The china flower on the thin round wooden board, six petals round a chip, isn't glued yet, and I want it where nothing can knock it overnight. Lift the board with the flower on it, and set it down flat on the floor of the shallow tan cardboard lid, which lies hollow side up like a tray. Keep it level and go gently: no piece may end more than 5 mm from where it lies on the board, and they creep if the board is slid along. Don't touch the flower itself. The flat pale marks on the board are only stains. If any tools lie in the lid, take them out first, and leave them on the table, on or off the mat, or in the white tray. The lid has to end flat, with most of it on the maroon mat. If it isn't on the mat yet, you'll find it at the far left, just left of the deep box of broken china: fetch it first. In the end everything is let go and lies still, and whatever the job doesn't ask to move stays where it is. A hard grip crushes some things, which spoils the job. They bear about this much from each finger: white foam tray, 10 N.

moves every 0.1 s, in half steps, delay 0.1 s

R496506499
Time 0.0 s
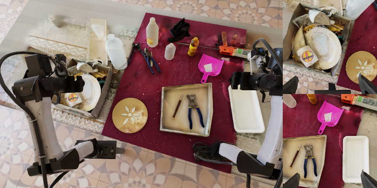C570 R595661318500588547600501497092 L420662322504590544600496498092

R492512497497500500500
R479526493492498500500
R467536490489498500500
R458550486484498499500
R455554483483500497500
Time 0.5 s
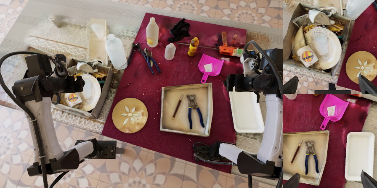C570 R591667317498592539600502500092 L420662322504590544600496498092

R462544484487502496500
R463546486489504497500
R460550486486504497500
R455554483483502497500
R455558486483504497500
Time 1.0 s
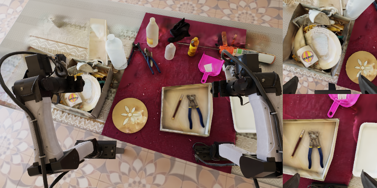C570 R581680314498597526600501504092 L420662322504590544600496498092

R455564486483504497500
R455566486480504497500
R456566487479504499494
R459560490482504499494
R463552491484504499500
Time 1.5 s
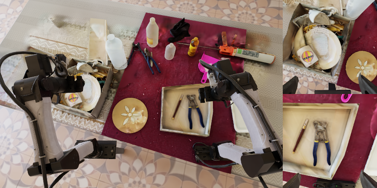C570 R571693310499599512600501507088 L420662322504590544600496498092

R473538493489504497500
R477530494490504499500
R480526497493502499500
R482524499493502499500
R483522497494502500500
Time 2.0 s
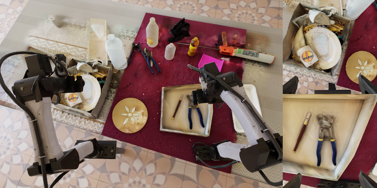C570 R565700308500600504600500507086 L420662322504590544600496498092

R486520497494502500500
R486516497
R486516497494500500500
R486518497
R487516499
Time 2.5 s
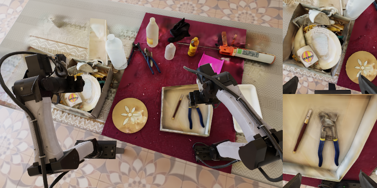C570 R563703308501600501600499507086 L420662322504590544600496498092

R490512499
R492506500
R493506499
R494506500
R494506500
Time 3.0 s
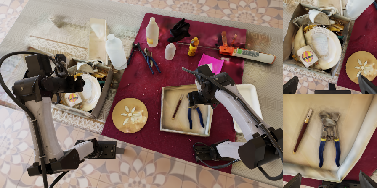C570 R563704308501600500600499507086 L420662322504590544600496498092

R494504500
R496502499
hold
hold
hold
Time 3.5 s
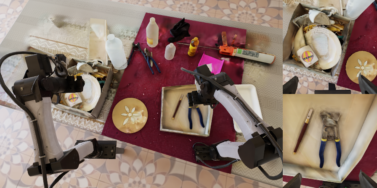C570 R562705308501600500600499507086 L420662322504590544600496498092

R500510500
R500518500
R501540499
R503560500497500500500
R504576499
R504580496
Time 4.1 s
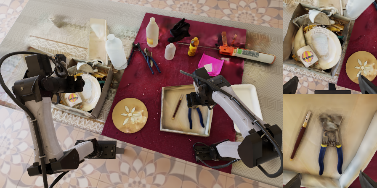C570 R562713309501600501600499507086 L420662322504590544600496498092

R506564494
R506554494
R504548499
R504546496
R504534496
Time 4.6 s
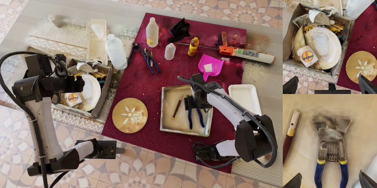C570 R562727308501600500600499507086 L420662322504590544600496498092

R503526497
R503522500
R503520497
R503518497
R503514500
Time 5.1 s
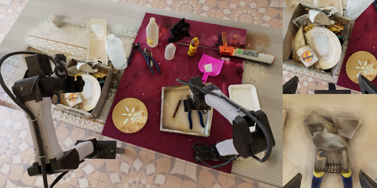C570 R562733308501600499600499507086 L420662322504590544600496498092

R503514500
R503514500
R501514499
R501514499
R503514497
R504514499499502501460
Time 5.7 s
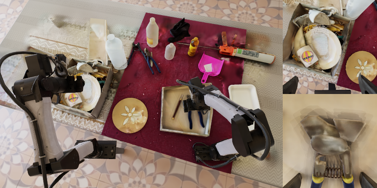C570 R562734308501600499600499507086 L420662322504590544600496498092

R504514499499502501460
R504514490494500500460
R504514487493500499460
R504514487494500500460
R504514487492500500460
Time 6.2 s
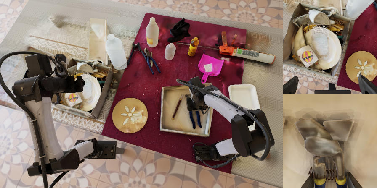C570 R562734309501600502600499507047 L420662322504590544600496498092

R506514489492500500490
R504514487494500500490
R504514487494500500490
R504514487492500500490
R504514487492500500490
R504514487494500500490
R504514487494500500490
R504514487492500500490
R504514487492500500490
R504514487494500500490
R504514487493500499490
R504514487492500500490
R506514489493500501490
R504514487494500500490
R504506487493500499490
R504498487492500500490
R506474489494500500490
R503450492
R500422500 L506502500
R493396524510500504490 L513504499
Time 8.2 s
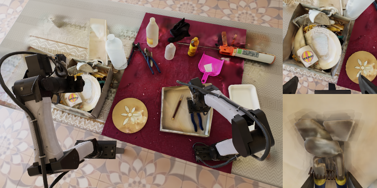C570 R563733304503600493600497507047 L420662322504590544600496498092

R489396540518500507490 L516506499499502501500
R498394538518502507490 L528508497499502501500
R511394528514502506490 L541512496497502503500
R514404525514502506490 L538510496
R538422533518500507490 L544510493497498503493
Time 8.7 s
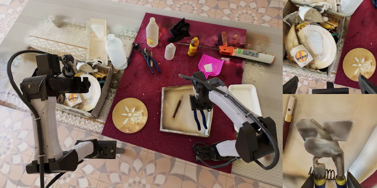C570 R564718305503600492600497506047 L426666322507591540600496493092

R562440528516500507490 L554512492499500504493
R581450521513498504490 L562516492497500503500
R583456521514496503490 L565520492496498504495
R582458523514494503490 L566520493496498504495
R586460521513492501490 L571524495496498504500
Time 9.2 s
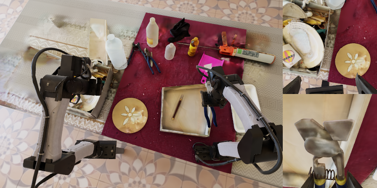C570 R578714307501600493600499499047 L441670320508593535599497487082

R559462520513490501490 L544520502496494504500
R559464520514490500490 L544524502496494504500
R569468519511492500490 L555524502496496504500
R588468520511496500490 L571530497493500504500
R565470520510494499490 L547522502496496504500
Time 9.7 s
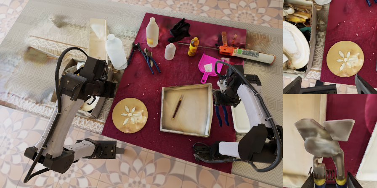C570 R592712308499600495600501498047 L454674318507595530598498483081

R564474519508492497490 L548520503496496504491
R572474519508492497490 L558520502497498503491
R592474519508496497490 L575524502496500504500
R569474519508494497490 L554512506
R569474519508492497490 L554506509501498501495
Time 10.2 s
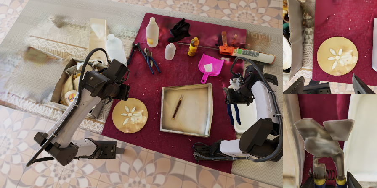C570 R606712309498600496600502496047 L467682316504597522598501479073

R578474519507492496490 L564504510501500499495
R595474519507496496490 L581510507500502500500
R569474513507494496490 L558508507
R564484510507494496490 L561508507501500499500
R565494511507494496490 L569506507500500497500
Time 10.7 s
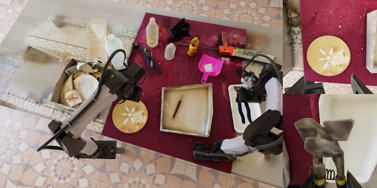C570 R619712310498600496600502495047 L479686315502598518597502476068

R578502513507496496490 L585512506499504499500
R562496514508496494490 L561510504
R545504514508496494490 L561510502500502497492
R535516516507496493490 L572508502500502494492
R534532511506496494490 L589514499497504494500
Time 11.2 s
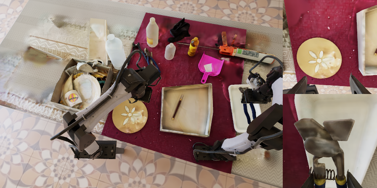C570 R628717311498600497600502495047 L492690314501599515596503472062

R521526499 L566514499
R513530490 L564514499497502494495
R511532494 L574510500500504492495
R513540496 L591516497499506490500
R509528492 L568514497499504493500
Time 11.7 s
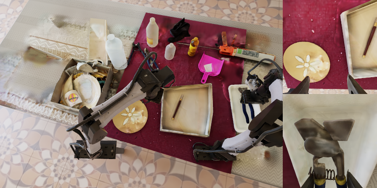C570 R630726313499600499600501496047 L505695314503599512595501469056

R509518492 L568514497499504493495
R511514497 L576512500499504490495
R513518499 L592518496497506489500
R510512496 L566518493497504492500
R510508493 L565518492497504492500
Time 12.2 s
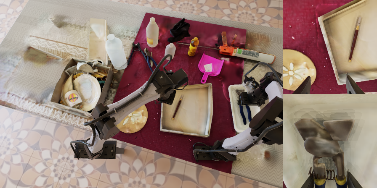C570 R630732312498600498600502497047 L519700313507599510593497464052

R511504497 L568512497499504490500
R513504499 L574514497499506490500
R511502497 L559516494497506494500
R511498497 L548514494497504494493
R511496497 L542508494499504493493
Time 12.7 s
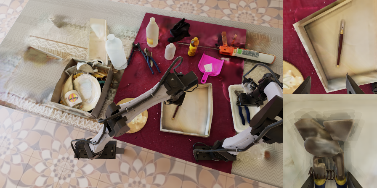C570 R630734312498600498600502497047 L531704312511599508592493461050

R511494497 L537506494500502492500
R511494497 L534504494500502494500
R511496497 L533504496500502494500
R510496499 L528506497
R507496499501502499525 L524508496499502496500
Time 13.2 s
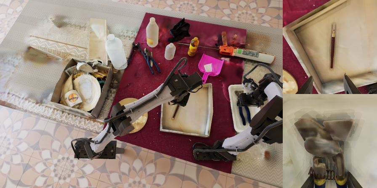C570 R630734312498600498600502497047 L536706312514599508591491459045

R506496500501502499525 L525506494500502494500
R504496501501500499521 L525504494500502494500
R503496503 L524502496500502494500
R501496501 L518502499
R500496503 L514500500
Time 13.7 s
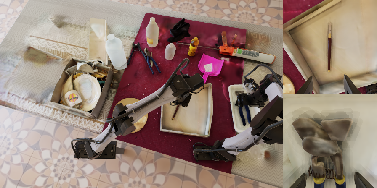C570 R631734311498600498600502497071 L538707311515599507590489458045

R500496503 L513500499
R500496503 L513500499
R500496503 L511500500
R500496503 L511500500
R500496503 L508500500
R500496503 L506500500
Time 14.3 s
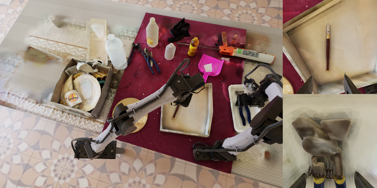C570 R631734311498600498600502497071 L540707311516598507590489458045

R500496503
R500498503
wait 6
R500492500 L500508500500500503500
R500486500 L500516500499500504500
R501466501 L500538497499502510500
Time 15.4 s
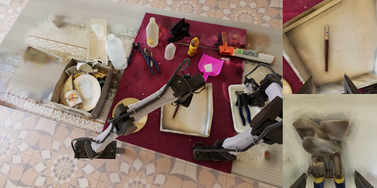C570 R631734311499600499600501497071 L541707311516598507590488458045

R501450501 L500558497499502513500
R500436503 L500574497497504517500
R499430504 L497586497497504520500
R499446504 L492574500497502520500
R494448503500502500505 L492562503500502514500
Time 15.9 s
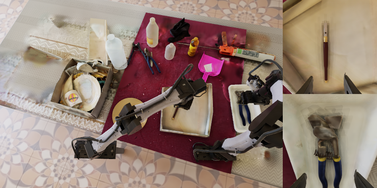C570 R631723312499600499600501497071 L542721310509600504590494457045

R486448500499502501505 L493546504501502510500
R484448501 L490542504501502510500
R489460506 L484542501500502511500
R489468506 L483546500499502513500
R487474501 L482540499500502511500
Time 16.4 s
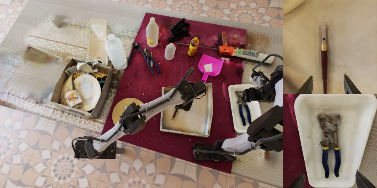C570 R630713312500600500600500498075 L543728311506600503590496457045

R487474501 L484536499500502511500
R490476501 L482532499500502511500
R492478503 L482528499500502511500
R492486503 L483522500500502508500
R492486503 L483526500500502508500
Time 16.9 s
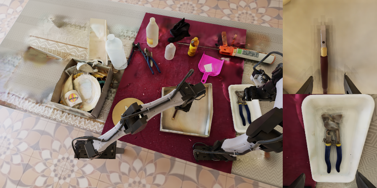C570 R628709312499600500600501498075 L543732310505600502590497457045

R492486500 L482530499500502508500
R492484500 L482528499500502508500
R493488501 L482522499500502508500
R493492501 L482520499499502510500
R494494500 L480520497499502510460
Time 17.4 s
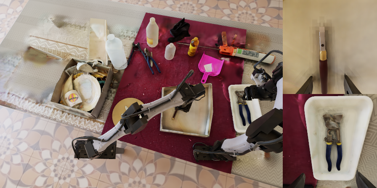C570 R628707312500600500600500498075 L543734311504600503590497457045

R494496500 L482520499500502508460
R494496500 L486520497499502507480
R494496500 L484520496497502508491
R497496500 L486520494497502508491
L486520494499502507491
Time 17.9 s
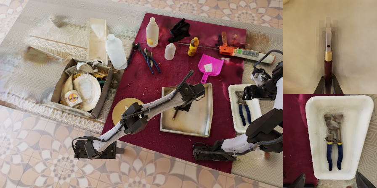C570 R627706312499600500600501497076 L542734311504600504590498457010

L487520496499502507491
L486520494497502508491
L486518494497502508491
L487518496497502508491
L487518496499502507491
L489518497497502506491
L486518494497502508491
L486520494497502508491
L487518496497502508491
L487518496497502508491
L489518497497502506491
L489518497497502506491
L486520494497502508491
L486512494497500508491
L486504494497500508491
L486480494499500504491
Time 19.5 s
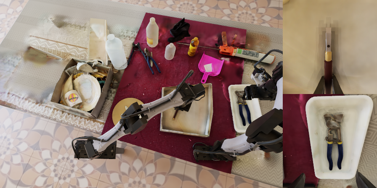C570 R627706312499600499600501496076 L542734311504600504590498457010

L486456494500502500491
L487422496504500496491
L486386494506502492491
L479358510510508484491
L477336528514514475491
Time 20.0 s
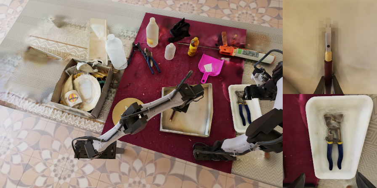C570 R627706312499600499600501496076 L538732309497600501590503456010

L482356527513512476491
L460398542509518486491
L439440552503522497491
L429458556500526503491
L428450561501532501491
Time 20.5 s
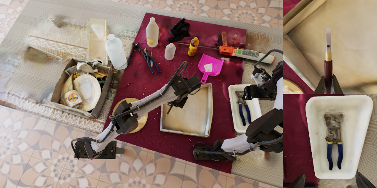C570 R627706312499600499600501496076 L532719314502600503585499447010

L429442559503536497491
L433438555503536497491
L432438556503536494491
L431440558506538492491
L433442555507536490491
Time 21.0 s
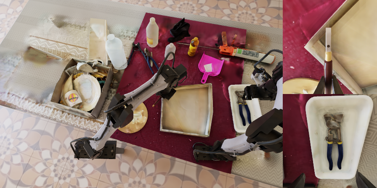C570 R627706312499600499600501496076 L518720324496600498573501432010

L433440558507536490491
L432442559506538492491
L435446556504536493491
L432448556504538493491
L431448555506538492491
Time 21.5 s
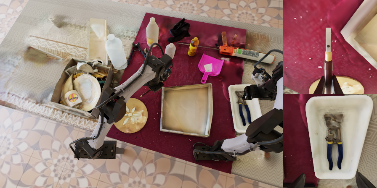C570 R627706312499600499600501496076 L504719335496600496558499419010

L436448552506536492491
L433456552506536492491
L432464554506538492491
L439468549506534492491
L449494539507530493491
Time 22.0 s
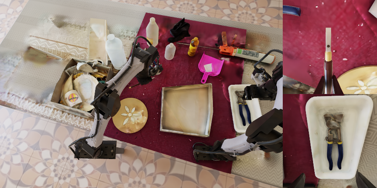C570 R627706312499600499600501496076 L491719345495600494540496409010

L465518532507524493491
L472512517504518496491
L482504513506510494491
L489504514507506493491
L490504510506502494491
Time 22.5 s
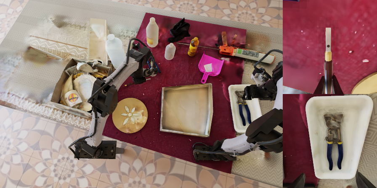C570 R627706312499600499600501496076 L486729349496600494528496404010

L490494510506500494491
L491490511506498494491
L491488511506498494491
L493488513506498494491
L491490511504498496491
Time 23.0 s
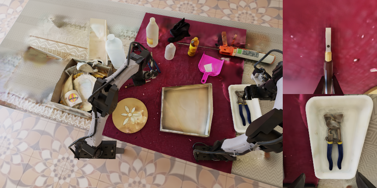C570 R627706312499600499600501496076 L485735348497600495527496404010

L490488510504498496491
L491492508504498496491
L491498508
L490502510
L490500507501496499537
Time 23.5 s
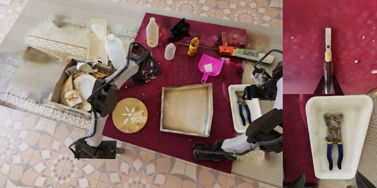C570 R627706312499600499600501496076 L486735349498600496526497404010

L490500507501496499537
L489500506501496499523
L486500506
L486500506
L486500506
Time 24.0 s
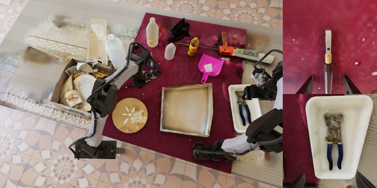C570 R627706312499600499600501496076 L486735349499600497526497404045

L486500506
L486500506
L486500506
L486500506
L486498506
L486500506
L486500506
L486498506
L486500506
L486500506
L486500506
L486500506
L486500506
R490502501 L486490506
R483502503500498500500 L486482506
R458502503499494501500 L486456506
R438502500499492504500 L489430508
R419502496497492506500 L493404516506496497500
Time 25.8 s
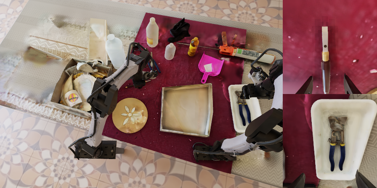C570 R624706314499600499600501500076 L485734347497600494526495404045

R411498493499492507500 L501388530511496494500
R414494493501494507500 L499392527511496494500
R411496493500494508500 L494398520516500493500
R408498493500496508500 L489408508516506493500
R402500493500494511500 L483400497516508493500
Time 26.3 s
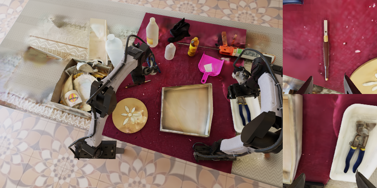C570 R607707315497600496599503511076 L485721348497600493526494404045

R429500491500500508500 L484400501517508492500
R429498491499500510500 L480408491518514490506
R422498490499498510500 L475426477517520492506
R407500491500494511500 L466438463516526493500
R429498489500498511500 L473444473514520494500
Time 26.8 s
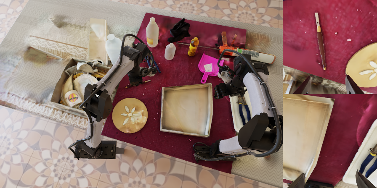C570 R591707317494600495598507519076 L482714343498600496517496402051

R432498489499500510500 L475446472514522494500
R425498490499498510500 L475452469517524494500
R410498491499494510500 L470454459518528493500
R432498491499498510500 L477450472516522493500
R435500494499500510500 L477450472516524493508
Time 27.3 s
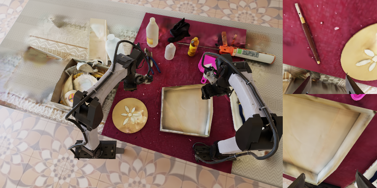C570 R576707317491599493596510526076 L477711335500600500503500400051

R428500498499498510500 L476458467516526493508
R411500501497496511500 L472460458516530493500
R432500503497498511500 L480456472516524493500
R432498505499500510500 L482456470516524493500
R424496508499498510500 L480462466517526492500
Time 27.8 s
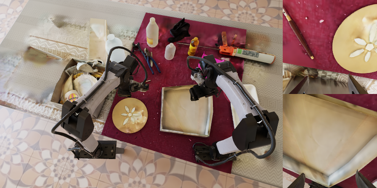C570 R562707316489599490594514532076 L473709328502600504488504401058

R408498510497494511500 L475464455516530493500
R432500508499498510500 L483462469516524493500
R432500505499498510500 L486462469514526492507
R424496508500496511500 L483468463514528492507
R407496511499494513500 L479468453514530492500
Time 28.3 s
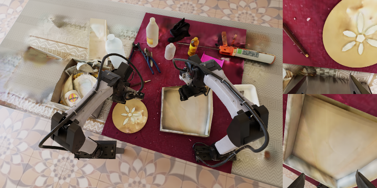C570 R548707317487598488591517538076 L468708320505600508473509404063

R429498508497498511500 L487466467514524492500
R432500508497498511500 L490466467513526490500
R424498508499496510500 L487472462513528490500
R408498507497492511500 L483472452513532490500
R431500504497496511500 L489470466513524490500
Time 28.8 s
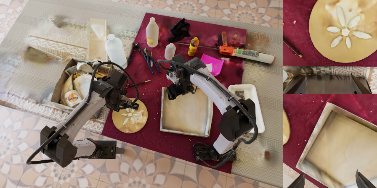C570 R533707319484598487587520544076 L463707311508599511459513410065

R434500504496496510500 L489472466513524490508
R426496505496494510500 L486476460513526490508
R408498504496492510500 L482474453513530490500
R432500497494494508500 L489474466513524490500
R434500498494496508500 L486478463510526490500
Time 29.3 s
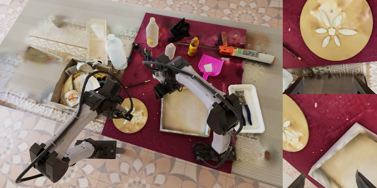C570 R517707320481597485583524551076 L460705304513598515445520419072

R428498501494494508500 L482482456509528492500
R411500504494492511500 L478480449511530492500
R432502497494494508500 L485480465510522493500
R436512493493496507500 L486498466510522493507
R438514491493496507500 L487516467507522493507
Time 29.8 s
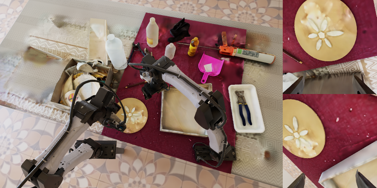C570 R503708321478596483578527556076 L456704296518597517433524430074

R431518490494496508500 L486522466509522492500
R446518486494496506500 L493510476510518490500
R459518487494500506500 L499512487509512492500
R467516490496502504500 L504514496507508493500
R470518490496502504500 L503516497504504493500
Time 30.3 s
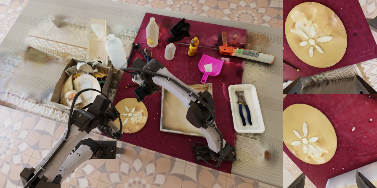C570 R493712319478596481575529559076 L454710290521596517426527439079

R470518493497502506500 L503512497504504493500
R473516493497502506500 L503508497504502493500
R479514493496502504500 L504504499504502493500
R483518491494502503500 L503502500504500493500
R483520491494502503500 L504502501506500494500
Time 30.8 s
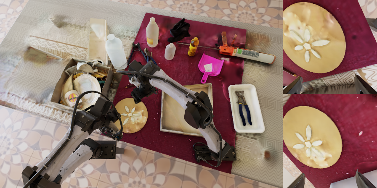C570 R490714318477595481575530559076 L454716290521596516424527440079

R483520491 L504502501506500494500
R487516490 L504496501504500493500
R493516490494502500500 L501492501504500493500
R496516490494502500500 L504488501504500493500
R496516493494502500500 L504488501504500493500
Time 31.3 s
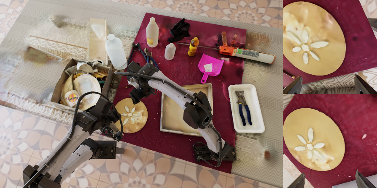C570 R488714318476595481575530559076 L454718290521596516424527441079

R497516494494502500500 L504486501506500494500
R499516493494502500500 L504486501506500494500
R499514493 L503488503503498494500
R500510494 L501492501
R500506497 L501496501
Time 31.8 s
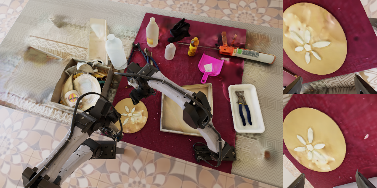C570 R487716317476595480575531558076 L455717290523596518425529441079

L501496501
L500496503
L500496503
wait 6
R500506497 L503504500
R501512496 L504510499
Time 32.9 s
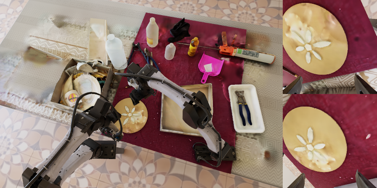C570 R487717317476595479575532558076 L455716290524595518425530441079

R503528489 L510530496
R503536483 L514550492
R504536482 L507568482496500504500
R501520487 L500568480493498507500
R499504496 L494560483493498507500
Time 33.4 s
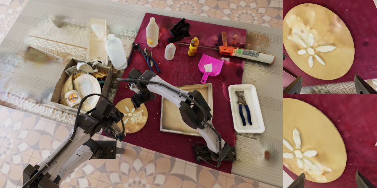C570 R488728314478595477576531557076 L458721291527594521426534442079

R497498500504500504500 L493552484494498508500
R497496500504500504500 L492548486496500507500
R496490501504500504500 L492540486496500507500
R497490500 L490538484494500506500
R497496500 L490538487496500507500
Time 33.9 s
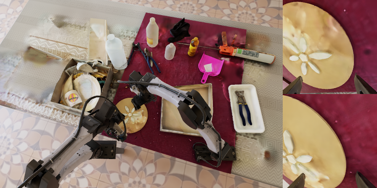C570 R488732314477595478576532557076 L458727291527594520426533442079

R499498499 L492536486496500507500
R499504499 L490534484494500506500
R500508497 L490534484494500506500
R501508499 L490532484494500506500
R503508497 L492528486494500506500
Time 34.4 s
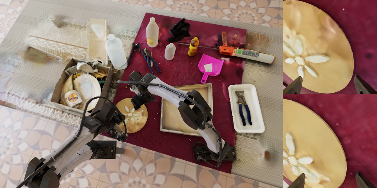C570 R488732314476595479576532557076 L458730291526594520426533441079

R503508497 L492522486496500507500
R503508497 L492522486496500507500
R503508497 L492522486497500506500
R503508497 L492522486496500504500
R503508497 L493516490
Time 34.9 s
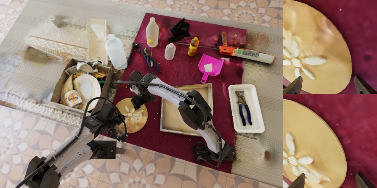C570 R488732314475595479576532557076 L458731290525595520426532441079

R503508497 L496510493
R503508497 L496510493
R503508497 L496510493
R504508496 L496510493
R504508496 L496510493
R503508497 L496510493
R503508497 L496510493
R503508497 L496510493
R503508497 L496510493
R503508497 L496510493
R500508494 L499508496
R497506492 L503508497
R493506487 L507506501
R489504486 L511502506
R489504486 L510502504
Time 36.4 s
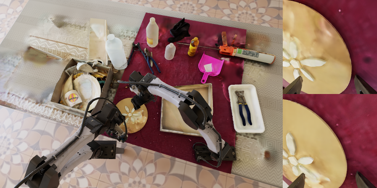C570 R487732314475595479576532557076 L458732290525595520426532441079

R489504486 L511500506
R490502487 L514498509
R490502490 L513498507
R489500489 L514498509
R486500486 L518496510
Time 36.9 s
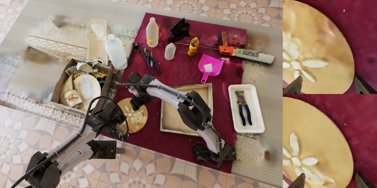C570 R486732313475595480575532558076 L459732291523595519426530440079

R487500487 L517496509
R486500486 L517496509
R486500486 L517494509
R486500486 L517494509
R486500486 L517496509
R486498486 L516494507
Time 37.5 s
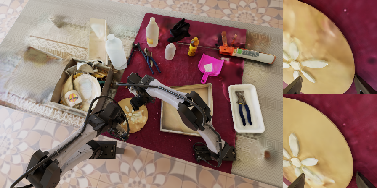C570 R486732313476595481576530557076 L459732291522596518425529440079

R487498487 L516494507
R487498487 L517496509
R487498487496498504500 L516496507
R489498489496498504500 L516494507
R489498489496498504500 L516494507
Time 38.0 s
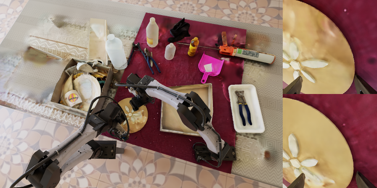C570 R486732313478596482577529557076 L459732291522596518425529440079

R489498489496498504500 L516496507
R489498489496498504500 L516496507
R489498489496498504500 L516496507
R490498490496498504500 L516496507
R489498489496498504500 L516496507
R489498489496496504500 L516496507
R489498489496496504500 L516496507
R489498489496498504500 L516496507
R487498487497496506500 L516494507
R486498486497496506500 L516496507
R483498483496498504500 L516496507
R482498482494498506500 L516496507
R482498484496498507500 L516496507
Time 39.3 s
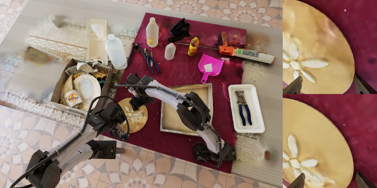C570 R486732313478596482577528557076 L459732291522596518425529440079

R483498483496496507500 L516496507
R482498482494496506500 L516496507
R483498483494496506500 L516496507
R483496483494496508500 L516496507
R483496483494496508500 L516496507
R482496482494496508500 L516494507
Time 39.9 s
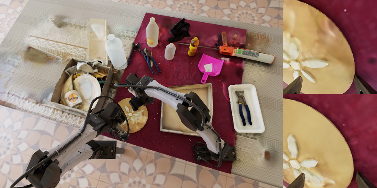C570 R486733313479596483577527557076 L459732291522596518425529440079

R483496483494496508500 L516496507
R483496483494496508500 L516496507
R482496482494496508500 L516496507
R482496482494496508500 L516496507
R483496483494496508500 L516496507
R483496483494496508500 L516496507
R475494474491494511500 L523490514504504493500
R466490466489494514500 L530484518507504490500
R466490466489494514500 L530484518509504489500
R466490466489494514500 L530484518507504487500
R466490466489494514500 L528486517506504489500
R465490465487492516500 L530486518506504489500
R455468469491492520500 L537466528511504483500
R446446472493492524500 L545446537516504479500
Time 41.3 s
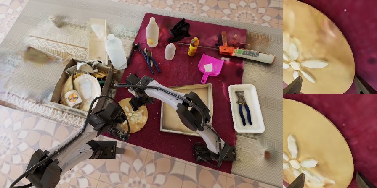C570 R486733313479596483577527557077 L459732291521596518425528440080

R446426474494492525500 L542440534514504480500
R449408474497492528500 L541432533513504482500
R459402479497494525500 L538418533514504483500
R475398486499496521500 L540406534516504482500
R477386491500498520500 L538398535517504480500
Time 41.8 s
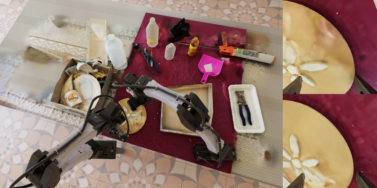C570 R484729312478596482576529558077 L458730289518597514424523439080

R480380494503498520500 L537396534518504482500
R480382497504498521500 L535398533518504482500
R480388497506498520500 L535402533518504482500
R482404496504498518500 L537412531517504480500
R482418496503498517500 L535418530517504480500
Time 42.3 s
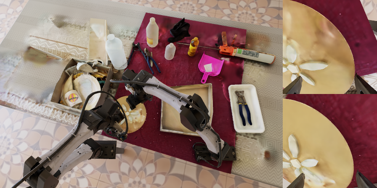C570 R484718312479596481577528558077 L458719289518597514424522439080

R483434494501498516500 L535428530517504480500
R483446494500498514500 L535436530517504480500
R486462491499498513500 L532452524514504483500
R487470490497498511500 L530462521513504484500
R493478487496498510500 L528468520511504486500
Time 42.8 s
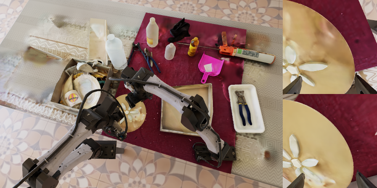C570 R484714312479596482576528558077 L458715290518597514424523439080

R494482486494498508500 L525474517510504484500
R496486484493498507500 L524478516509504486500
R497490483493498507500 L523484511507504487500
R500492483493498507500 L521486510506504489500
R500492483493498504500 L521486510506504489500
R497488486494498506500 L523484511507504487500
R497484489496500507500 L523484511507504487500
R497484489496498507500 L523484511507504487500
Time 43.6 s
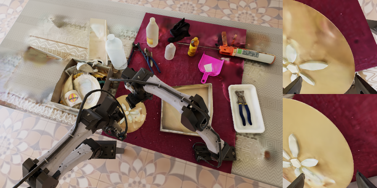C570 R484715312479596480577528558077 L458715289517597514424522439080

R497484489496498507500 L521484510507504487500
R496484487496498507500 L520484509506502489500
R494484486496498507500 L520484509506502489500
R494484486496498507500 L520484509506502489500
R494484486496498507500 L520484509506502489500
R494484486494498508500 L520484509506502489500
R494484486494498508500 L518484507506502489500
R496484484494498508500 L518484507504504490500
R494484486494498508500 L518484507504504490500
R494484486494498508500 L520484509506502489500
R494482486494498508500 L518486510506502489500
R494482486494498508500 L517486509506502492500
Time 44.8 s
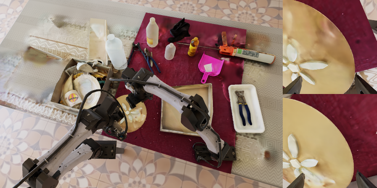C570 R485715312480596481577528558077 L458715290518597515425524439080

R493482484494498508500 L516486507506502492500
R493482484494498508500 L516486507503502492500
R493482484494498508500 L516486507503502492500
R493482484494498508500 L516486507503502492500
R493482484494498508500 L516486507506502492500
R493482484494498508500 L516486507506502492500
R492482486494498508500 L516486507503502492500
R492480483494498508500 L516488507503502492500
R490480484496498510500 L516486507503502492500
R492482486496498510500 L516488507503502492500
R493472476493498513500 L530478516509504489500
R494462469491496517500 L542468526511504486500
R507454473491496517500 L554464528511502486500
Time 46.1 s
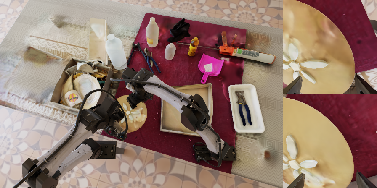C570 R486717312481596480578527557077 L459715290519597515424525440080

R513442476494496520500 L562460531510500487500
R526434480497496523500 L578452533511496489500
R537432483497494523500 L588448534513494487500
R548438483497492523500 L597450536513490487500
R554446483497492523500 L603452538513488487500
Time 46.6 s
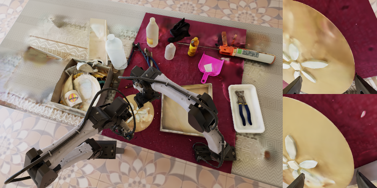C570 R496715312483596479580527554077 L469713291520597515422525443080

R533452482497492523500 L582456537514488489500
R534458480497492523500 L582460540514488489500
R542464480496490521500 L589460541516488490500
R535466479494492520500 L581462541516490490500
R537466480496492521500 L583460544517488489500
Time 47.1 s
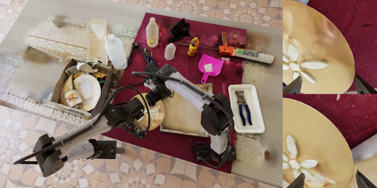C570 R510713313482596479579527555077 L483712291520597515423525442080

R547470479494492520500 L590460545517488489500
R535470479494492520500 L582462545518488490500
R540470480494492520500 L583462550518488490500
R547474476493492518500 L588460548518488490500
R538474476493494518500 L579460548520488492500
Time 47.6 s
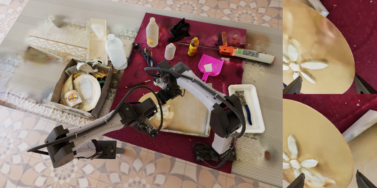C570 R523713314481596479579528555077 L496712292521597515424525441080

R542474475494492517500 L579462548520488492500
R551476472493492516500 L583464550520488492500
R542476472493494516500 L575464550520488492500
R547478470491494517500 L579464551521486493500
R557480469490494516500 L588466551520488494500
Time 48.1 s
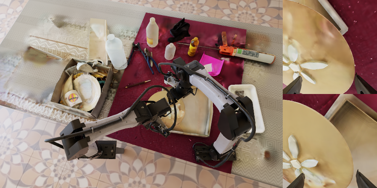C570 R536712315480596479579528555077 L509712293521597515424526440080

R543482469490494516500 L575468553521488493500
R545484469491494514500 L576470554521486493500
R554484466491492514500 L582470557521486493500
R544484468490494513500 L572468558521488493500
R545484466490494513500 L573470560523486494500
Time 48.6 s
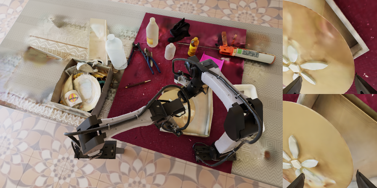C570 R549712316480596479578529555077 L523712293521597514424525440080

R551486463489494514500 L578470561523486494500
R559494463489496514500 L588478562524486493500
R552500465489494514500 L580482564524486493500
R530514462486494514500 L552498561524486496500
R513522462484494513500 L531510559524486499500
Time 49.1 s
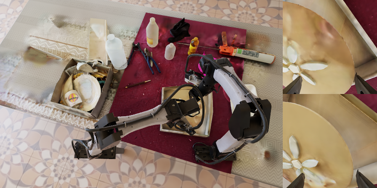C570 R562713317480596478578529556077 L536714293520597514424524439080

R500526460484496513500 L515514561524486499500
R496524462483498511500 L510510561523486500500
R494522458480500511500 L503508559523486500500
R494514463484500510500 L498500555523488500500
R496506470486500508500 L494494554523488500500
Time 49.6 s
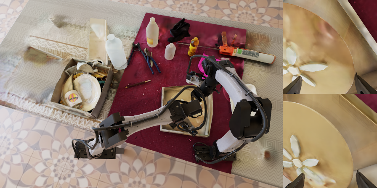C570 R564717317479596479576529558077 L539718293520597514425524439080

R497502475487500507500 L493488552521488501500
R499500479490500507500 L491486551521488501500
R500498486492502506500 L491482548521490501500
R501496490494502506500 L490480547521490501500
R501496490494502506500 L491482548521490501500
R501496487493500504500 L490482547520490500500
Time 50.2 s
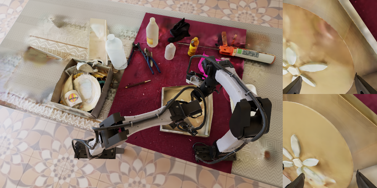C570 R564717317479596480576529558077 L539719293520597514425525439080

R501496487493500504500 L491482545518490501500
R503496486493502504500 L491482545518490501500
R503498486492502506500 L491482545518490501500
R504498484492502506500 L491482542517490500500
R501498484493500504500 L493482538517492500500
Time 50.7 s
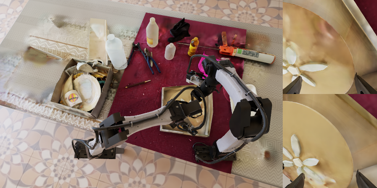C570 R564717318479596480576529558077 L539719294519597516425525439080

R501500484492500503500 L494482537514492500500
R501500484492500503500 L493482535514492500500
R501500484492500503500 L494482537514492500500
R501500482492500503500 L494482534513492499500
R501500482492500503500 L494482534513492499500
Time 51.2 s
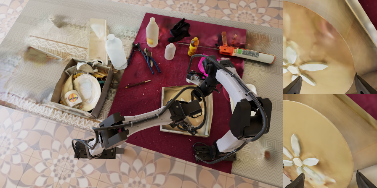C570 R564717318479596481576529558077 L539719295519597517425526439080

R501500482492500503500 L494482534513492499500
R501500482492500503500 L494482534513492499500
R501500482492500503500 L494484534513492499500
R501500482492500503500 L494484534513492499500
R501500482492500503500 L494482534513492499500
R501500482492500503500 L494482534513492499500
R499510467486500506500 L497492542514490500500
R494522452479500507500 L500502548516490499500
R496536453479500507500 L501512552516488499500
R496546456479500507500 L500524557516488499500
R496552459480500508500 L500534559514486500500
R493554459482500510500 L497542562514486500500
R492546458482498510500 L497538562514486500500
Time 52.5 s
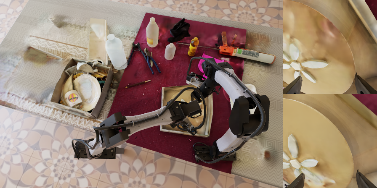C570 R566723318479596480576528558077 L539722295520596518426527439080

R490538456480498508500 L494532559516486501500
R489532455482498510500 L496522558514486500500
R487530456482498510500 L496520555514486500500
R487528453482500510500 L496518555514486500500
R487528453482500510500 L497518554514486500500
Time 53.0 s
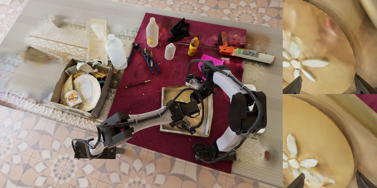C570 R566729319480596480576528559077 L539727297520596518426527438080

R487528453482500510500 L497520554516488499500
R486528452482500510500 L497520554516488499500
R487528450479500510500 L496520552514488500500
R486532449479500510500 L496520552514488500500
R486536449479500510500 L497522551514488500500
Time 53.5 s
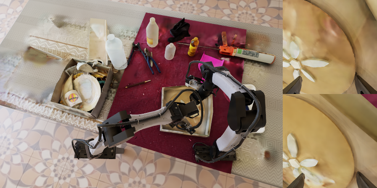C570 R566732319480596481576528559077 L539731297520596518427527438080

R486538449479500510500 L497520551514488500500
R489530460484500510500 L494520548514488503500
R489524466486500508500 L494518545514488503500
R490520470487500507500 L493516544513490504500
R490518473489500508500 L491516542513490504500
R492516475490500507500 L493516541513490504500
R492512480493500507500 L491516540513490504500
R493508484493500507500 L490514538511490506500
R493506487494500506500 L490514535511490506500
R493506490496500507500 L491514537511490506500
R493506490496500507500 L491514537511490506500
R493506490496500507500 L491514537511490506500
R493506490496500507500 L491514537511490506500
R493506490496500507500 L491514537511492506500
R493506490496500507500 L491514537511492506500
R493506490496500507500 L491514537511492506500
R493506490496500507500 L491514537511492506500
R493506490496500507500 L491514537511492506500
R493506490496500507500 L491514537511492506500
R493506490496500507500 L491514537511492506500
R493506490496500507500 L491514537511492506500
R493506490496500507500 L491514537511492506500
R500518477492500503500 L484516530508492509500
R506530466486498500500 L477518520504494510500
R504530465486498500500 L479518521504494510500
R511528472489498497500 L472524514503494514500
R520530477492498494500 L465530507500496517500
R520530477492498494500 L467528507500496517500
R520530477492498494500 L466528508500496517500
R518524482492498494500 L470524504501496513500
R517518489493500496500 L476518501500496508500
R517514494494500497500 L477514497500498506500
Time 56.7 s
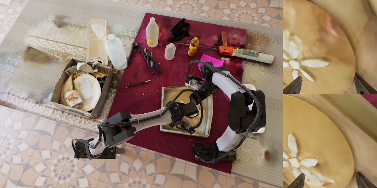C570 R566732319480596481576528559077 L539731297520596519427527437080

R514508500496500499500 L482508493500498503500
R513504507499500499500 L487506493500500503500
R511500509500500500500 L492502491499500501500
R513500507 L490502493
R516502504 L490502493
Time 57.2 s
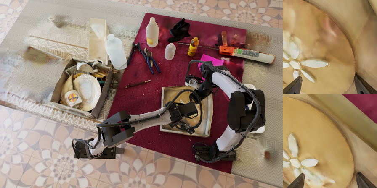C570 R565732320479596481575529559077 L539731297521596519427528438080

R517502503 L490502493
R517502500 L490502493
R517502500 L490502493
R517502500 L489502491
R517502500 L490502493
R517502500 L490502493
R514502500 L492502494
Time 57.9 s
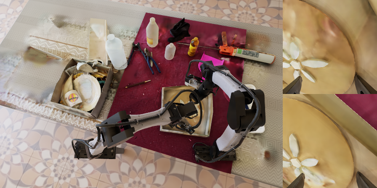C570 R565731320478596481575529560077 L539731297522596519428529438080

R513502501 L492502494
R513502501 L493502496
R513502501 L493502496
R513502501 L494502497
R510502501 L494502497
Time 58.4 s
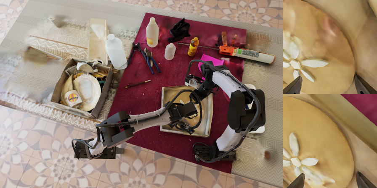C570 R565731320477595480574530560077 L538731297521596519428529437080

R510502501 L496502499
R510502501
R508502503
R507502501
R506502503
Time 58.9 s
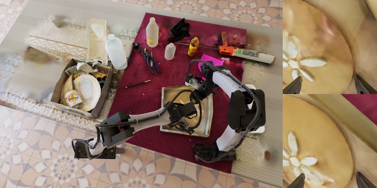C570 R566731320478596480574530560077 L538731297521596519428528437080

hold
hold
hold
hold
hold
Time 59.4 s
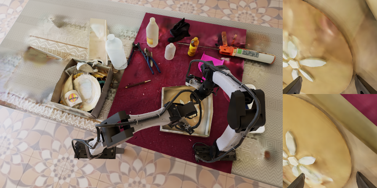C570 R566732320479596480575529560077 L538731297521596519428528437080

R500492500 L500492500
R500482500 L500482500
R497458500 L504456501
R492434503 L511430506
R490408507506500506500 L524394510506500489500
R489388511510500504500 L531372511506500486500
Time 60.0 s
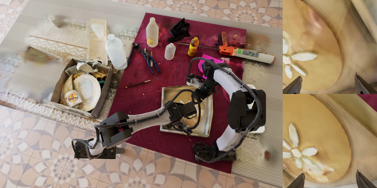C570 R568727318482595475576530558077 L534728296514598517426522436080

R489384514514500506500 L531376511506500486500
R489392514516500507500 L530390510506500486500
R489418508513500507500 L525420509504500487500
R489438506511500506500 L523442509504500490500
R489456503508500506500 L518460507503500492500
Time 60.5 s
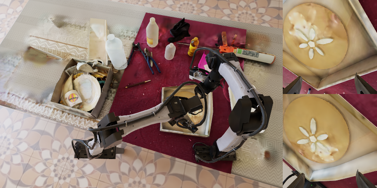C570 R568710320482595476576529559077 L536709296517597518427525437080

R489466500508500506500 L518474507503500492500
R489474500508500506500 L517482506501500493500
R489476497508500506500 L516484504501500493500
R489476497508500506500 L517484506501500493500
R489476497508500506500 L517484506503500494500
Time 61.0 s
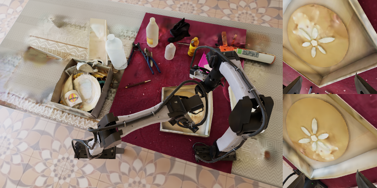C570 R568709321482596477576529559077 L536707296518597518427525437080

R489478497507500504500 L513488504503500494500
R489486497504500504500 L507498501
R490494499 L501504501
R493498499 L501504501
R496500499 L503504500
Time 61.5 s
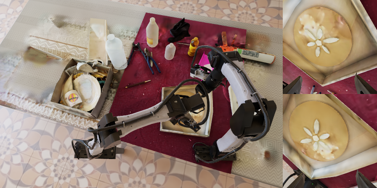C570 R568706321481596481575527560077 L538704297520596519428528437080

L503504500
L501504501
L501504501
L500504500
L500504500
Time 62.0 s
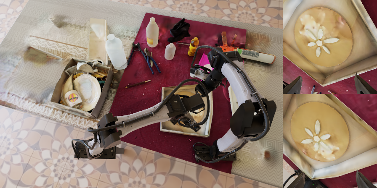C570 R567706321480596481575528559077 L538704297521596519428528437080

L500504500
L500504500
L500504500
L500504500
L500504500
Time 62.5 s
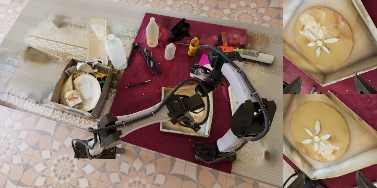C570 R567706321480596481575528559077 L538704297521596519428529437080

hold
hold
hold
L500504500
hold
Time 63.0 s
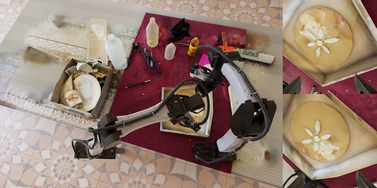C570 R567706321480596481575528559077 L538704297521596519428529437080

done
